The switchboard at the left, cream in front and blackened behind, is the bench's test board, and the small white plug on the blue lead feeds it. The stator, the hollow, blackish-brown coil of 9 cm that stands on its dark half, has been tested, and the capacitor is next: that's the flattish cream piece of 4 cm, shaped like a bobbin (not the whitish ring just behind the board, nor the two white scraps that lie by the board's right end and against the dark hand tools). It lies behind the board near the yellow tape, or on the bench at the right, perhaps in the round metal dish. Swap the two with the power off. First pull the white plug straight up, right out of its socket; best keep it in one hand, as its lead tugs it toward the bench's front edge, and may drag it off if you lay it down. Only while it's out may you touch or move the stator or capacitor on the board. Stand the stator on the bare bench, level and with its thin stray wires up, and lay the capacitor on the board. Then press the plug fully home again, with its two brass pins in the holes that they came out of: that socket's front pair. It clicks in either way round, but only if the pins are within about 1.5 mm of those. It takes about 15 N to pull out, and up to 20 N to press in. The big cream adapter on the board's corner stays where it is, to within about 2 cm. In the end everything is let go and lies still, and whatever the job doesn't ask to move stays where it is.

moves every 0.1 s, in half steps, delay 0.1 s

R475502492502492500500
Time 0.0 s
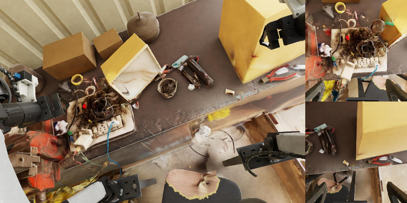C564 R569603340488587547597501523093 L395605299488589545597500526093

R452502486503482503500
R412504474505470505494
R387500466511462507494
R371498462512458509492
R371500462514458512495
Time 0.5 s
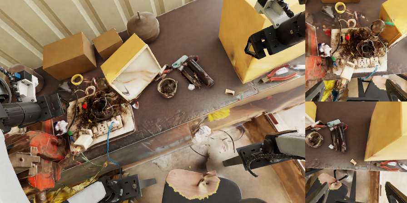C564 R552605335476587544589502545086 L395605299488589545597500526093

R374502469514460512493
R371508470512460511500
R370512474514460512494
R370516476513460514500
R369522480513460514493
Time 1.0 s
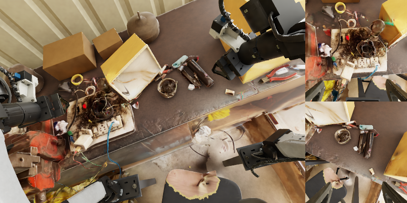C564 R525609325458583537569503572076 L395605299488589545597500526093

R366524483513460514495
R362532484513458514493
R362538484513456514500
R362542482515454516494
R359542477514450518500
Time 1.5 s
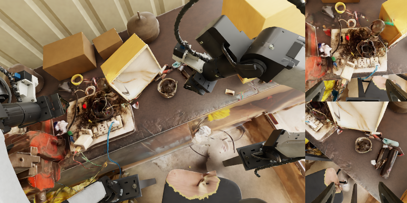C564 R501618320446580527546501589066 L395605299488589545597500526093

R358542475514448520493
R356542473514446520495
R357542471514444520493
R355542468514442520500
R356542466512442519494
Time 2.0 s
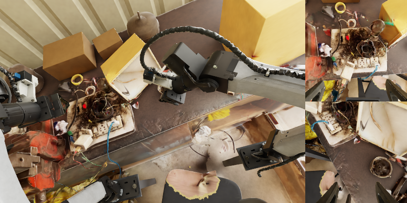C564 R476632315436576512517498599056 L395605299488589545597500526093

R354536464511442521500
R352524463513442524493
R355520462514440526495
R365522462513442524494
R377528463511446521500
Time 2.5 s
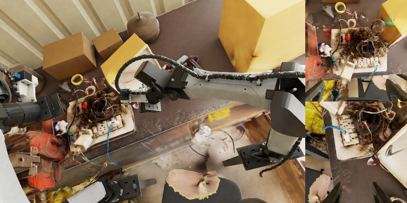C564 R451644310431572494485493599047 L395605299488589545597500526093

R393530465508458516500
R406530464505470514500
R420526466501480511500
R427524470500486510500
R442518477498490508500
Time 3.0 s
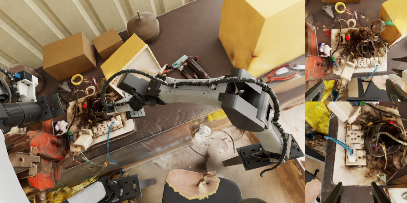C564 R435653306430570486469489594045 L395605299488589545597500526093

R455514483498494508500
R470506486498496508500
R479498486498496508500
R482494489499496506500
R484498488497496503500
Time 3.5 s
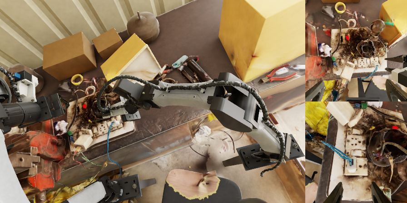C564 R431655305429569485468487594045 L395605299488589545597500526093

R486498488497496503500
R486500488
R489502487
R492500490
R495496495
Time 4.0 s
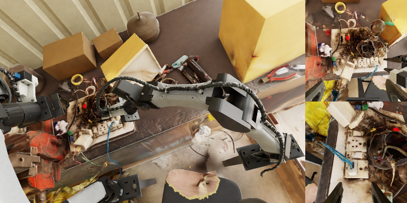C564 R429656304429569484467488594045 L395605299488589545597500526093

R496494499
R498494501
hold
hold
R501504502
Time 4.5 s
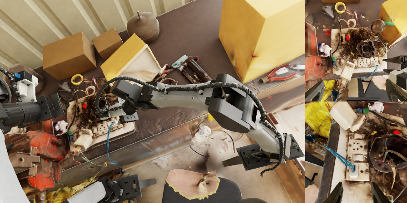C564 R429655303428568483466488593045 L395605299488589545597500526093

R501504502
R501504502
R501502502
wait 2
R492512498500500500488
R483522494500502500488
R470534488500502502493
R461538482
R462530480
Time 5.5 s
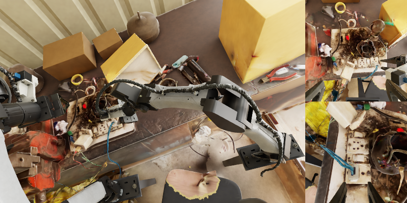C564 R426661302429568482466490594034 L395605299488589545597500526093

R465520485
R473508493503502505500
R479500501505504505500
R487498503505504503500
R491496504
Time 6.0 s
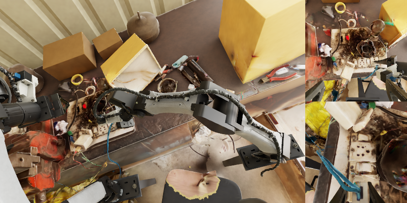C564 R422664300428567481466490594034 L395605299488589545597500526093

R493496502
R496498501
R496500501
hold
hold
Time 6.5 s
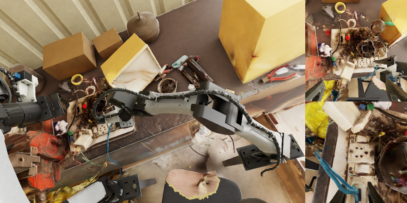C564 R421664300427567483467488594034 L395605299488589545597500526093

hold
R500500502500500500466
R500500502500500500466
R500500498498498500482
R500500498498498500482
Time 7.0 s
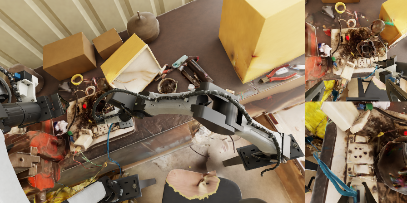C564 R421664300427567484468487594018 L395605299488589545597500526093

R500500498498498500482
hold
hold
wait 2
R500478498
R500460498
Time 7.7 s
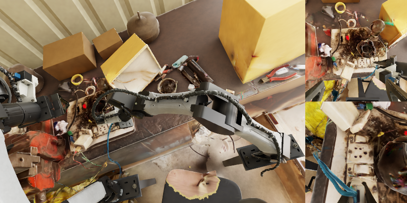C564 R421664300428567484468488594018 L395605299488589545597500526093

R500438498
R500418498
R502404499
R502390499500500506490
R502382499502498509490
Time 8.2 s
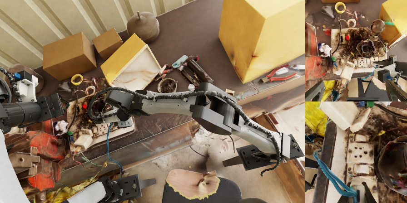C564 R420663300431570483467491594018 L395605299488589545597500526093

R502376499501498511490
R509392498502500509490
R513414497
R515426499
R513424499
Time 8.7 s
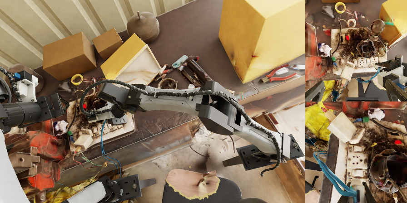C564 R419651300429568482467490594018 L395605299488589545597500526093

R518412494
R525402490
R556410465
R585418441502500507490
R609436418502500509490
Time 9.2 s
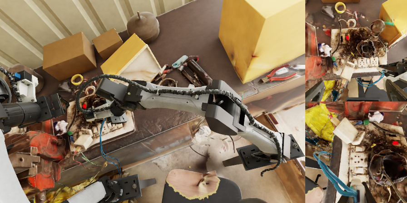C564 R426645297431570481466492594018 L395605299488589545597500526093

R605450411505502512490
R599462417507504514490
R597472425507506514490
R597476431507508514490 L501518511492500498494
R597474433507510514490 L501538519486498497494
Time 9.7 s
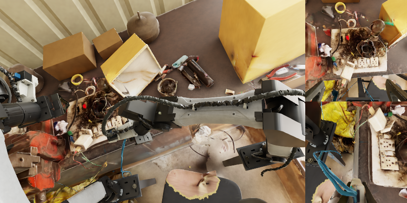C564 R450645277432570478463493593018 L395605299488589544597500526091

R597476431507510514490 L503570536473496491485
R600480430505510514490 L503594546466494489488
R601484432505510512490 L502612552457492489482
R603490435503510511490 L500618549457490489487
R600492436504512509490 L500616543459490492484
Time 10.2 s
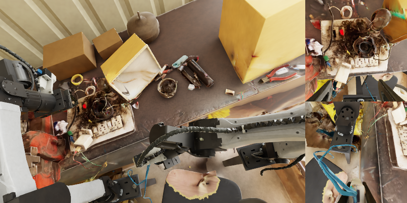C564 R471645258431569478462490592018 L396622308496597523596498526064

R602498437504512509490 L500610535463490493490
R594498445502514507490 L500600525476492496495
R587502456502516507490 L500592516488494499500
R571502472503518505490 L500578508496496501500
R564508481503518503490 L498566510
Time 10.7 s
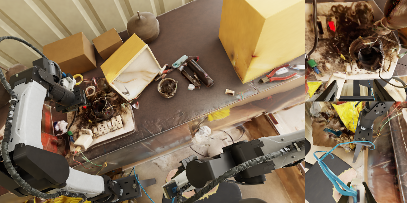C564 R490645241429567477460489591018 L397642313499600507595498530055

R550510496503516503490 L497550512
R540510504504516501490 L498542508
R525508515504516501490 L499528504
R516504518503514503490 L500522500
R511504521503512503490 L501516496494498500500
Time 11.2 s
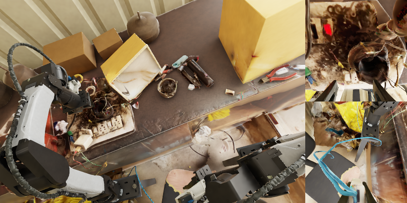C564 R495646238429567479463489592018 L396648315498599510595498530055

R511504521503510503490 L502516492494498500500
R510502519503508503490 L502516490492498500500
R510502519503506503490 L502514490492500500500
R507500514503506503490 L502512490494500500500
R504500509 L502510490
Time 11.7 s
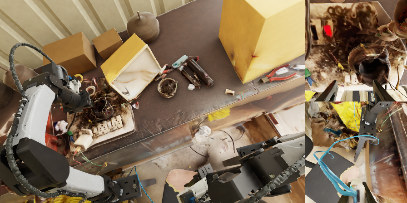C564 R497646240427566482466488593018 L396649315498600509595499531055

R501502504 L502504492
R501504502
hold
hold
hold
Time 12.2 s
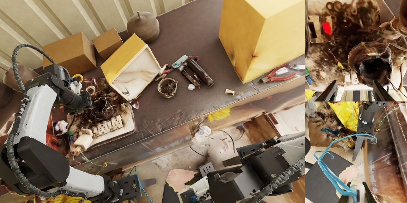C564 R497646240427566484467487594018 L396650314498600507595500531055

hold
L500510502
L500520502
L500536502
L499546506
L497550512
L496552516
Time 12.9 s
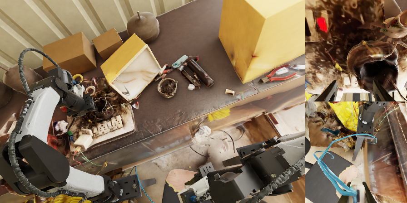C564 R497646240427566484467487594018 L397656313498600506595500531055

L496544516
L496536516
L497524512
L498518508
L499514504
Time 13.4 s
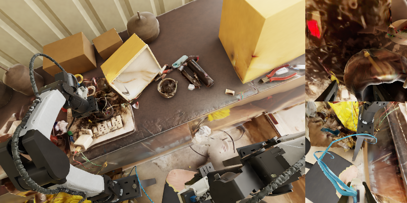C564 R497646240427566484467487594018 L397662314498600508595500531055

L500510502
L500510502
L500508500
L500508500
L500506500
L500504500
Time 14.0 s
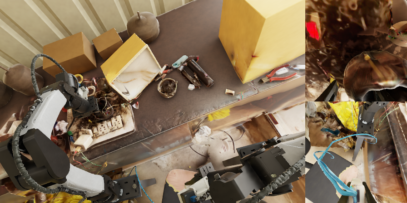C564 R497646240427566484467487594018 L396663315498600508595500531055

hold
hold
L500500498498500500460
L500500498498500500460
L501500496498500500464
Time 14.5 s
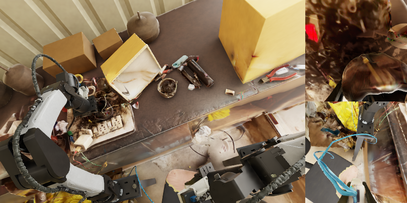C564 R497646240427566484467487594018 L396663316497600509595500531033

L501500496498500500468
L501500496498500500468
L501500496498500500468
L501500496
L501500496
L501500496
L501500496
L501500496
hold
L501500496
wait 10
L501464504502500499490
L501430511508500500490
L506378516515500499490
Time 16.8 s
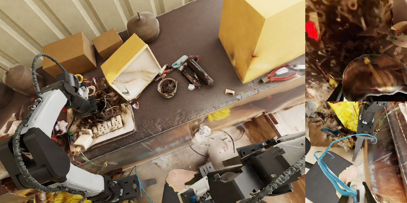C564 R497646240427566484467487594018 L397662314498600505595501531033

L510332525525500500490
L532330522529512501490
L553346511531524501490
L580388493529540499490
L593420476523550498490
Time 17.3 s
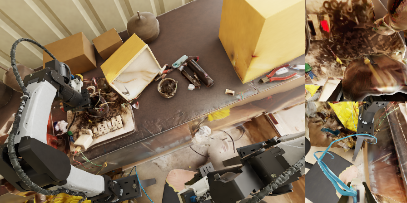C564 R497646240427566484467487594018 L402643312498600503597501523033

L597442483526554496490
L598456494526554496490
L606462514529554493490
L611466527531552491490
L626468548534546488490
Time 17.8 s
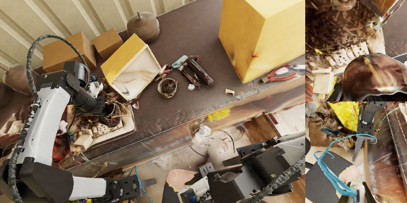C564 R497646240427566484467487594018 L421642306499600500599501488033

L639470563536540486490
L646476584537536482490
L648486601535532482490
L634506609536524480490
L621522610538520479490
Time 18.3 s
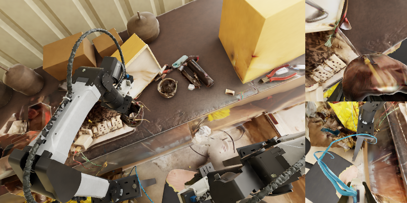C564 R497646240427566484467487594018 L445647311500600501592501461033

L594534595536510478490
L573542580532504477490
L552542566530498479490
L543538558528498480490
L539522557530498479490
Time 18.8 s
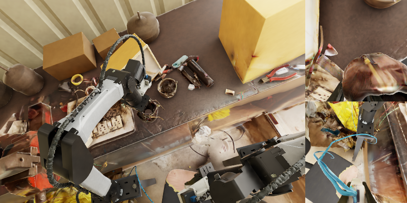C564 R497646240427566484467487594018 L453663317500600503590501456033

L541508560532498479490
L539496559530500479490
L539490559530500479490
L540488555528500480490
L537486550526500480490
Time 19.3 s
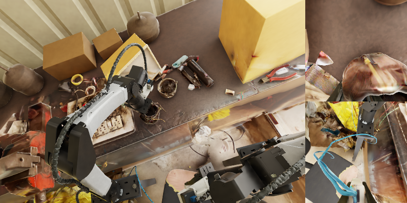C564 R497646240427566484467487594018 L453670318501600505590501457033

L534488546523500483490
L531488541522500485490
L528488538520500486490
L524488535517500488490
L521496530515500489490
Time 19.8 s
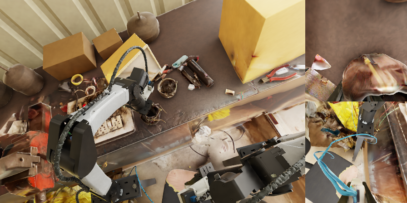C564 R497646240427566484467487594018 L453673318501600504590501457033

L517504523512500493490
L517504525512500493490
L517504525512500493490
L517504525513500491490
L518504525513500491490
L517504525512500493490
L517504525512500493490
L517504525512500493490
L517504525512500493490
L511500515507500496522
L503498505502500499522
L505498505502500499520
L505496512
L507470514507500498500
L509444515507500498500
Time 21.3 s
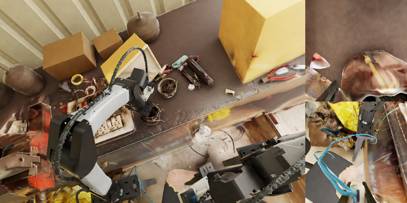C564 R497646240427566484467487594018 L453673316500600502590501457054

L508410518512500495500
L511380523518500492500
L526356521528498488500
L540338520535498484500
L582368520540498481500
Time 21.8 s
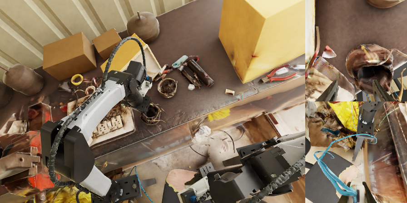C564 R497646240427566484467487594018 L455657318502600507590501457054

L614404522540496481500
L637454522538494481500
L647478532540492479500
L647488549545488478500
L647496555545486476500
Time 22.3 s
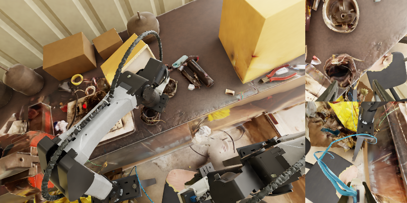C564 R497646240427566484467487594018 L479649315511597523588501453054

L650500558547486477500
L654492559548486473500
L658484560550486471500
L664476563551486469500
L666470564551486467500
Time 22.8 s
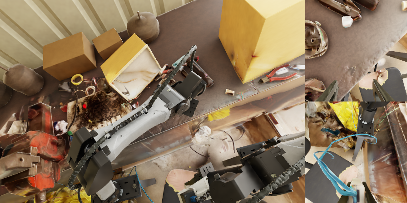C564 R497646240427566484467487594018 L506658317515591539589505455054

L666468562551486467500
L663470559549486467500
L659470556549486467500
L640480558545488468500
L621490561540488471500
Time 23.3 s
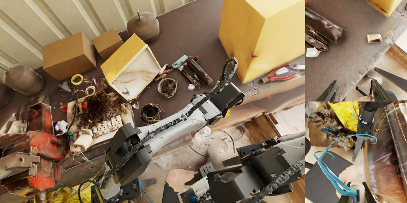C564 R497646240427566484467487594018 L535664321522579557590506457054

L590496561531490475500
L569498561524490477500
L547490553519492480500
L538480547517492480500
L529466540517494480500
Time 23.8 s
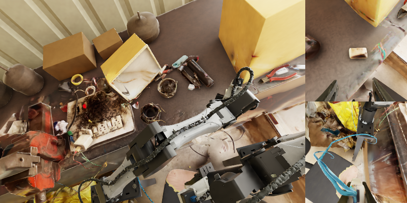C564 R497646240427566484467487594018 L545674325523575562591506458054

L527458540517494480500
L524454537515494481500
L522456534515494483500
L520456534515494483500
L518458533514494485500
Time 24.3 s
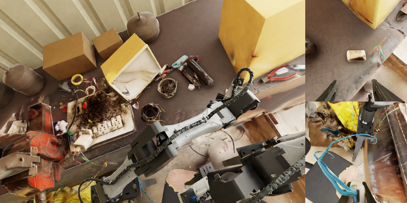C564 R497646240427566484467487594018 L546673326525573563591505459054

L515466531512494486500
L511474523509496490500
L507486514506498493500
L503498505
hold
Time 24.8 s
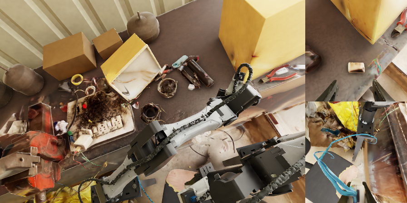C564 R497646240427566484467487594018 L548668330528568568592501461054

L501504496
L499506496
L497506495
L497506495
L499506496
L499506496
L499506496
L499506496
L499506496
L499506496
L499504496
L499504498
L499502498
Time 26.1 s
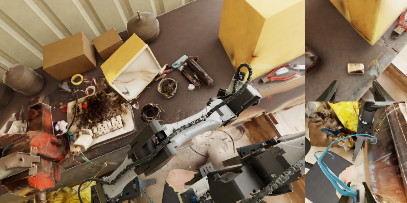C564 R497646240427566484467487594018 L548668330528568568592501461054

hold
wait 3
L506510510502500499500
L511518523505502497500
L513528530507502498500
L516530535507502496500
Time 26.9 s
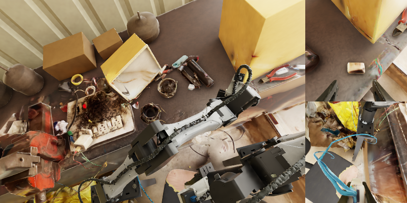C564 R497646240427566484467487594018 L548673330527569568592503461054

L518518537508500494500
L519502540507500489500
L520490536507500489500
L516494529506500491500
L513498524504502493500
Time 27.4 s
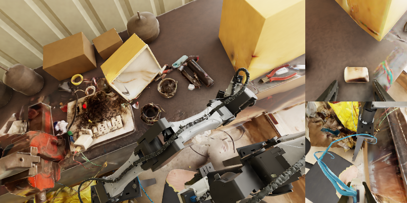C564 R497646240427566484467487594018 L550679334527567569592502461054

L511504521503502495500
L508502518
L506502516
L503502513
L503502513
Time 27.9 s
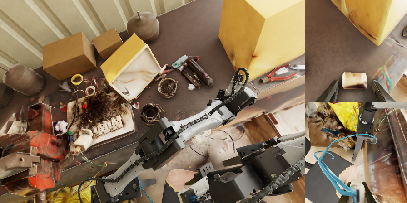C564 R497646240427566484467487594018 L551679335529566569592501461054

L503502513
L501502513
L500502510
L499502506
L499502504
hold
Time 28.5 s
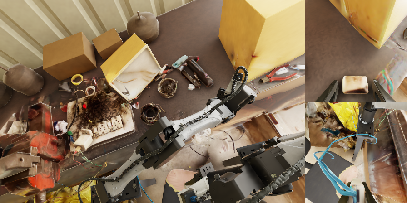C564 R497646240427566484467487594018 L551679336530565569592501460054

hold
L500502500500500500460
L500502500500500500460
L498502500500500500462
L498502500500500502462
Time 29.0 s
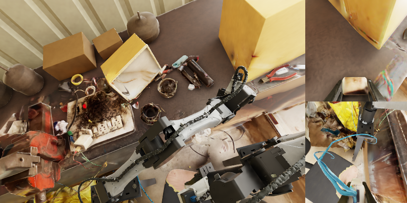C564 R497646240427566484467487594018 L551679336530565570592500460039

L498502500500500502462
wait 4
L498476500
L498452500
L490422498
L488392499
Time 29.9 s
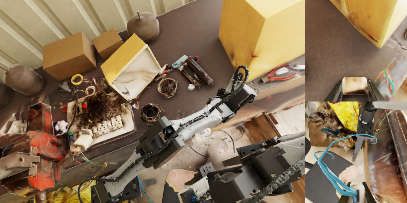C564 R497646240427566484467487594018 L550679336528568568592503460039

L459368498504492493490
L435344498507484489490
L404334497510476486490
L389340499513468483490
L375360498512464484490
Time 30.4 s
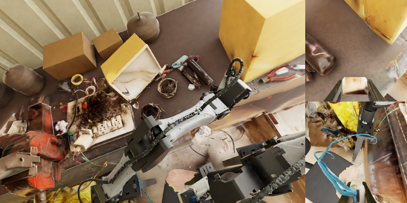C564 R497646240427566484467487594018 L536665334521571568594505466039

L370380494512462486490
L365394487511462488490
L362400482513464489490
L362402476514464487490
L362406474516462487490
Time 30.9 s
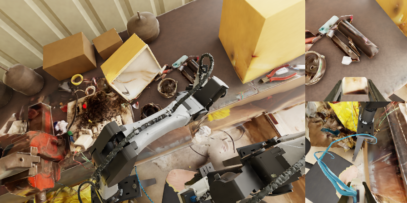C564 R497646240427566484467487594018 L509654331506571571599506485039

L361412472516462487490
L359420469516462487490
L356430466515462489490
L356436464515462491490
L357442462515464491490
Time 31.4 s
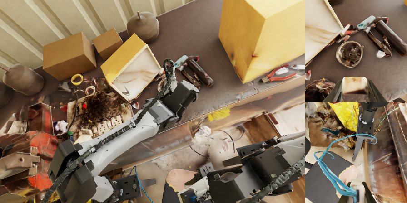C564 R497646240427566484467487594018 L481646324493569572600505505039

L355450460512464493490
L353456459512464493490
L353462459514464495490
L353470461514464495490
L354474464513466497490
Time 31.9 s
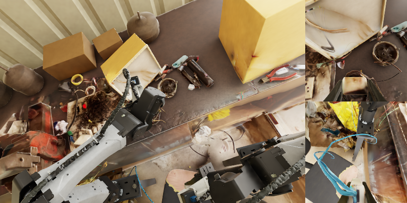C564 R497646240427566484467487594018 L453643317478568570596504526039

L356480475511466497490
L358484481511468497490
L362492490511472499490
L368496500511476499490
L383504514513480497490
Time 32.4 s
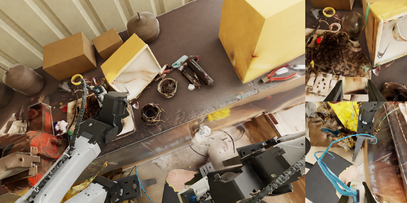C564 R497646240427566484467487594018 L421644312460568561586505551039

L394512527515484498490
L421528536515488498490
L440540543517490498490
L466548547517490498490
L475546550521488499490
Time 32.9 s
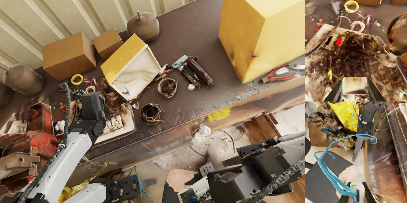C564 R497646240427566484467487594018 L402657315452571552578507563039

L488532547523490499490
L492522539525488500490
L493508529527490500490
L494504523526492502490
L494498517522492501490
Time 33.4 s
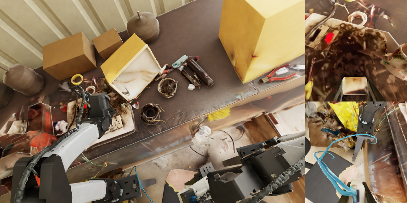C564 R497646240427566484467487594018 L401669319451570551576506564039

L494494515520492501490
L496498507516494502490
L498504500512494501490
L497504495508496500490
L500504492506496500490
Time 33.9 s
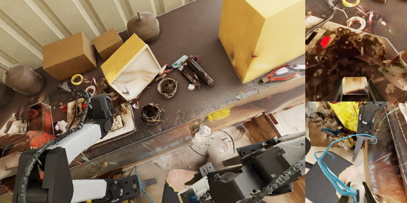C564 R497646240427566484467487594018 L400669323449566556575502566039

L501502488
L501502488
L501502488
L501502488
L501504488
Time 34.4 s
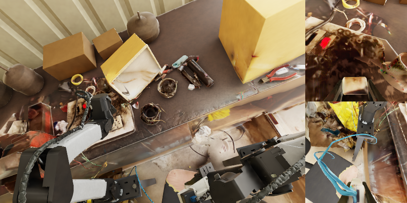C564 R497646240427566484467487594018 L400669323449564557575501567039

L501504488
L503504488
L503504488
L503504488
L502504490
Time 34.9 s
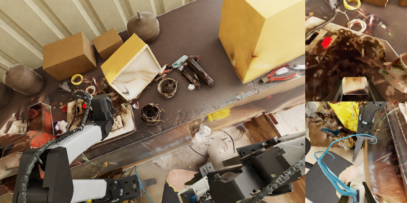C564 R497646240427566484467487594018 L400669322448564557574499568039

L502504492
L501504496
L501504496
hold
L502502499498502501520
L502502500498502500520
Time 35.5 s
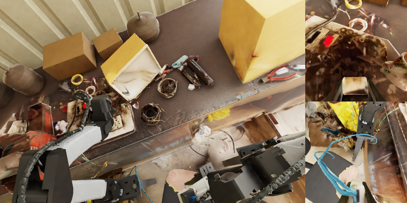C564 R497646240427566484467487594018 L400669321448564557574500568039

L500502500498500500518
hold
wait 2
R482500516
R462500530
R429498552 L507476496
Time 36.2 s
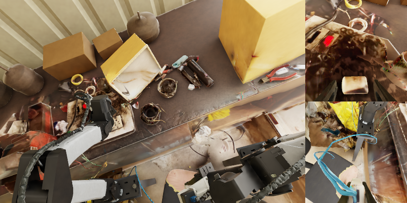C564 R496647242427567484468487594018 L400669321448564556574500568057

R406494565 L513452489
R392490568499492504490 L515412475
R389488565499488506490 L515372475506502501500
R389488563499486506490 L496342474507512498500
R389490563499486506490 L477338468500522494500
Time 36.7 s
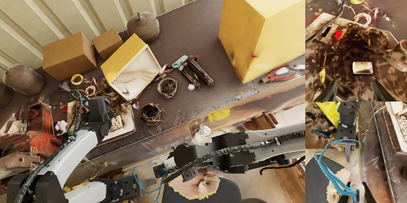C564 R475647259428568488472488595018 L402657313450569553575503566057

R391492564499486504490 L458356453488534489500
R393494566499488504490 L447374441478542488500
R394498569500488502490 L451386440474552487500
R398502571498490500490 L459386442474560487500
R400508572499490498490 L469390451481560487500
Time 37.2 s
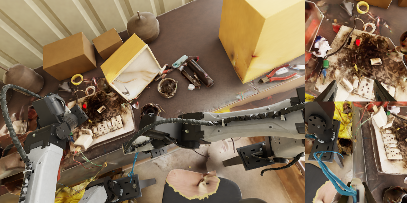C564 R452644275425565487471486595018 L388633300466581547583502556057

R404514573497492495490 L474400456484560490500
R410518570498492493490 L483418467488556491500
R415522569496492491490 L486428474491550494500
R427528562496492491490 L491438485498542500500
R437536556495494488490 L491446494501534502500
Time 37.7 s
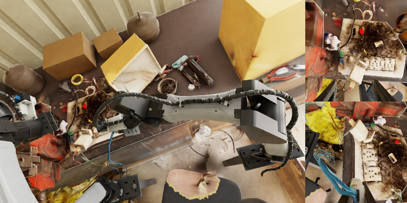C564 R429642291424563487470484594018 L382620290486590541593498537057

R456550543495494488490 L493458504507526506500
R468562531495494488490 L490464514512518511500
R485572521495494488490 L487468519514512512500
R490574516494494490490 L484468523517510515500
R495574513494496490490 L480466524517508515500
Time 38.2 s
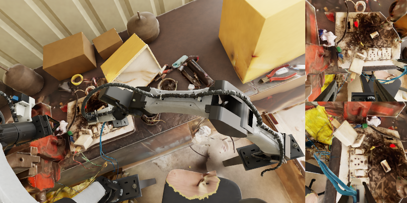C564 R421649298426565486469485594018 L384619287494593537596495529057

R495570511495496495490 L477466525518506517500
R496560509 L477468525517504516500
R496552507 L480474522513502514500
R501544504 L486480515510502509500
R505544505495498495490 L492488508507500506500
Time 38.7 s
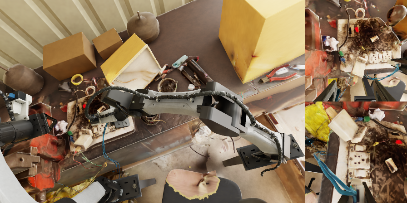C564 R419655299426565485468485594018 L381615290490590543597498526057

R507544504495498495490 L497496503
R507544504496498493490
R507542504496498493490
R509542504496498493490 L503502497
R509538504495498495490 L503504497
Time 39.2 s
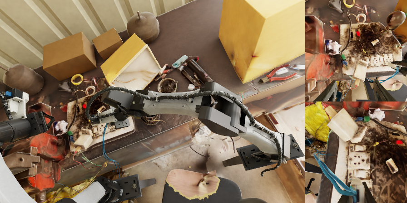C564 R419657299426566484468486594018 L380614291488588545597500525057

R508524502 L503504497
R502508500 L503504497
R499498498 L503504497
R497494497 L502504499
R499496498 L500506498
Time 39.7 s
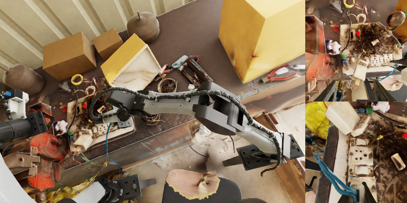C564 R421661300428567483467488594018 L381614291488588545597500525057

L500506498
L500504498
L500504498
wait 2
R501504502
R503512505502502499490
R503514505
R503514503
R503514505
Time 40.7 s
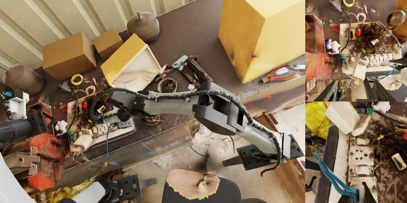C564 R421662299428567483467488594018 L381614291489589545597499526057

R505518503501502496490
R510524502500502492490
R512532503499504489490
R520548501498504483490
R531564499498504477490
R546590497496506468490
R561614495492506457490
R574632492492506451490
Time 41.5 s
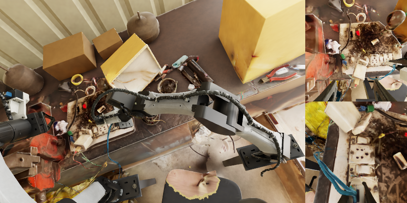C564 R421663299428567483467488594018 L381614291489589545597499526057

R587652489490508442490
R592664488490508440490
R598678487489508437490
R598686487489508437490
R600692488489508436490
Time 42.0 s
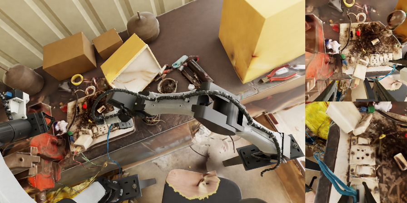C564 R421663299427566482466488593018 L381614291489589545597499526057

R602692488490508434490
R604692489490508434490
R606692487490510432490
R606692487488510431490
R608692488489510429490
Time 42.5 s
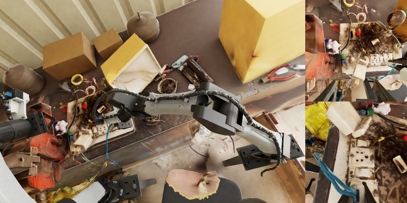C564 R420662299425564482466487593018 L381614291489589545597499526057

R610692488489510429490
R608692488489510429490
R608692488489510429490
R591654490492508440490
R572616493494508451490
R549568496496506466490
R525520500499506481490
R516500504499504487490
R505482505502504492490
R504484507501506494490
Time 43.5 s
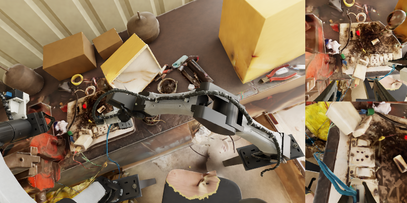C564 R420663299427566481466488593018 L381614291489589545597499526057

R502484507503506497490
R501486511503506497490
R500484510502506499490
R500484510504504499490
R498484510504504499490
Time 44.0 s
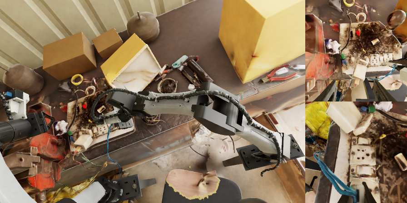C564 R421663299428567482466489593018 L381614291489589545597499526057

R498484508
R499486506
R501492504
R500494502
R498492500
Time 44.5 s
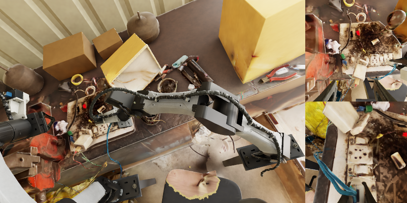C564 R421662300428568484468488594018 L381614291489589545597499526057

R498492500
R498492500
R498492500
R498492500
R498492500
R498494500
R498494500
R500494500
R500494500
R498494500
R498494500
R498494500
R500494500
R498494500
R500498502
R501504502499500504490
R501506502
R502510499
R507520496
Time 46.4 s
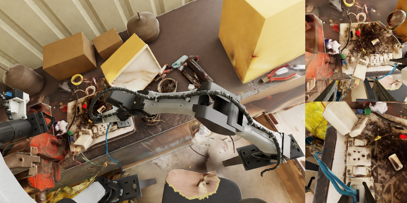C564 R420660300426566485468486594018 L381614291489589545597499526057

R512528495497500495490
R516536494496500491490
R518542494495500486490
R527558492494500482490
R535574490492502475490
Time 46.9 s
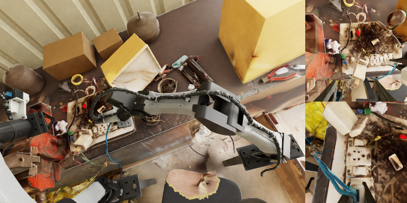C564 R420661300427566485468486594018 L381614291489589545597499526057

R548598489492502467490
R561620488490502458490
R569634486489504454490
R582650485488504448490
R587664482487504443490
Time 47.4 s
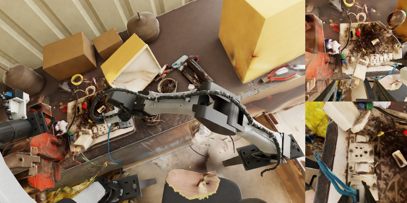C564 R422663300429568484468488594018 L381614291489589545597499526057

R591678481488504441490
R591684481487504443490
R593692482487504443490
R594690480487504443490
R596690479486504439490
R598688479484504438490
R598688479485504436490
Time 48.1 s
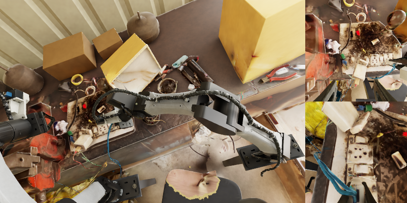C564 R421663300427566484468487594018 L381614291489589545597499526057

R598686479485504436490
R598686479485504436490
R598686479485504436490
R598686479485504436490
R609690476484504430490
R618696474481506425490
R631710471481506419490
R644726470479506412490
R652744468479506408490
R659764465478506406490
R661776464478506406490
R664786462478506406490
R664782462480506406490
R661778466479506408490
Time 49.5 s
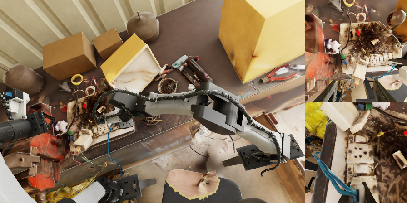C564 R421664300427566484468488594018 L381614291489589545597499526057

R662776468482506407490
R662776468482506407490
R661778466482506407490
R662778468482506407490
R662776468482506407490
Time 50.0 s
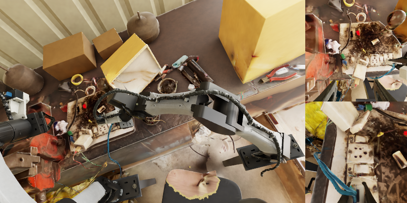C564 R421664300426566484468488594018 L381614291489589545597499526057

R662776468482506405490
R632722473484504422490
R602668480488504439490
R567606488492502459490
R529540493497500481490
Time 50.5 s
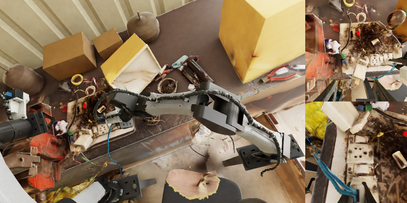C564 R421664300426565484468487594018 L381614291489589545597499526057

R513512497499498489490
R498484501500498498490
R500486500
R499488498
R499488498
R499488498
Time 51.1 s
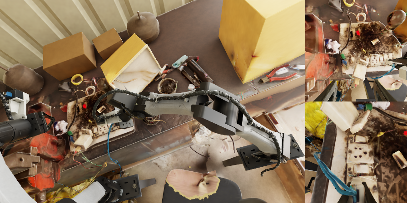C564 R421664300427566484468487594018 L381614291489589545597499526057

R499488498
R499488496
R499488498
R499488498
R500494498500498500524
R500498500500498500524
R500498500500498500520
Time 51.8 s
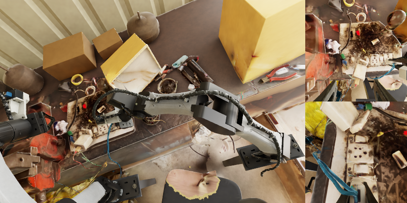C564 R420663300427566484468487594040 L381614291489589545597499526057

R502504499
R522490501
R540474506
R567446511
R585432515
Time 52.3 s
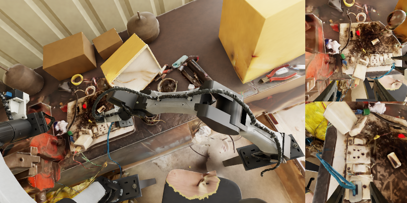C564 R424656302425565486469485594040 L381614291489589545597499526057

R582432510496496493500
R573440504494496490500
R561466495493494486500
R554486489492494484500
R544502490492496484500
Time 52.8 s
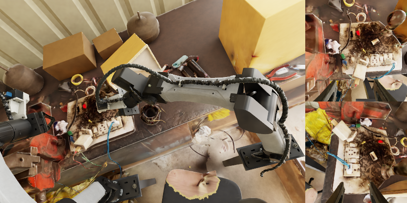C564 R435636305423562487470483594040 L381614291489589545597499526057

R535506492493496486500
R524510494495496488500
R516512494496496491500
R510516494496496493500
R510516494496498493500
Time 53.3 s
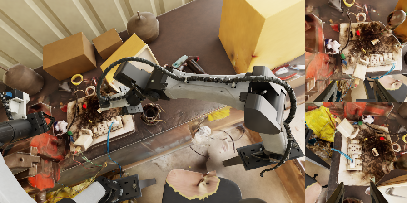C564 R438635305425565486469485594040 L381614291489589545597499526057

R507516496496498493500
R507516496495498495500
R505514497497498495500
R505514497
R502512499
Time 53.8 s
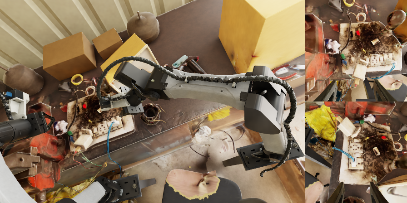C564 R439635304426566484468487594040 L381614291489589545597499526057

R502512499
R500510500
R500510500
R500508500
R500508500
R500508500
R500508500
R500508500
R500508500
R500508500
R500508500
R500508500
R500508500
R500508500
R500508500
R500506500
R500506502
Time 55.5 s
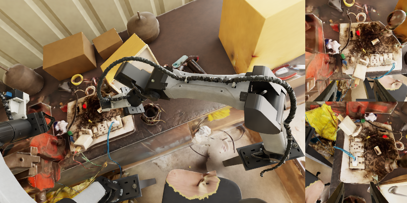C564 R439636304427566484468487594040 L381614291489589545597499526057

hold
hold
hold
hold
hold
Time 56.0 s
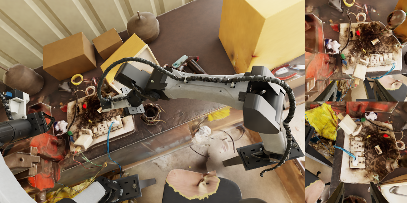C564 R439637304427567484468488594040 L381614291489589545597499526057

hold
hold
hold
hold
hold
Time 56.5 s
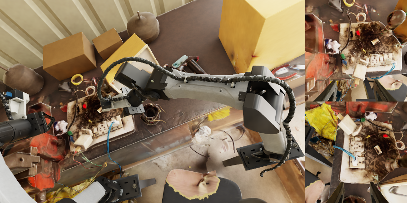C564 R439637304427566484468487594040 L381614291489589545597499526057

hold
hold
hold
hold
hold
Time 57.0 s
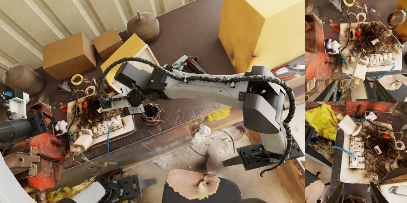C564 R439637304427566484468487594040 L381614291489589545597499526057

done
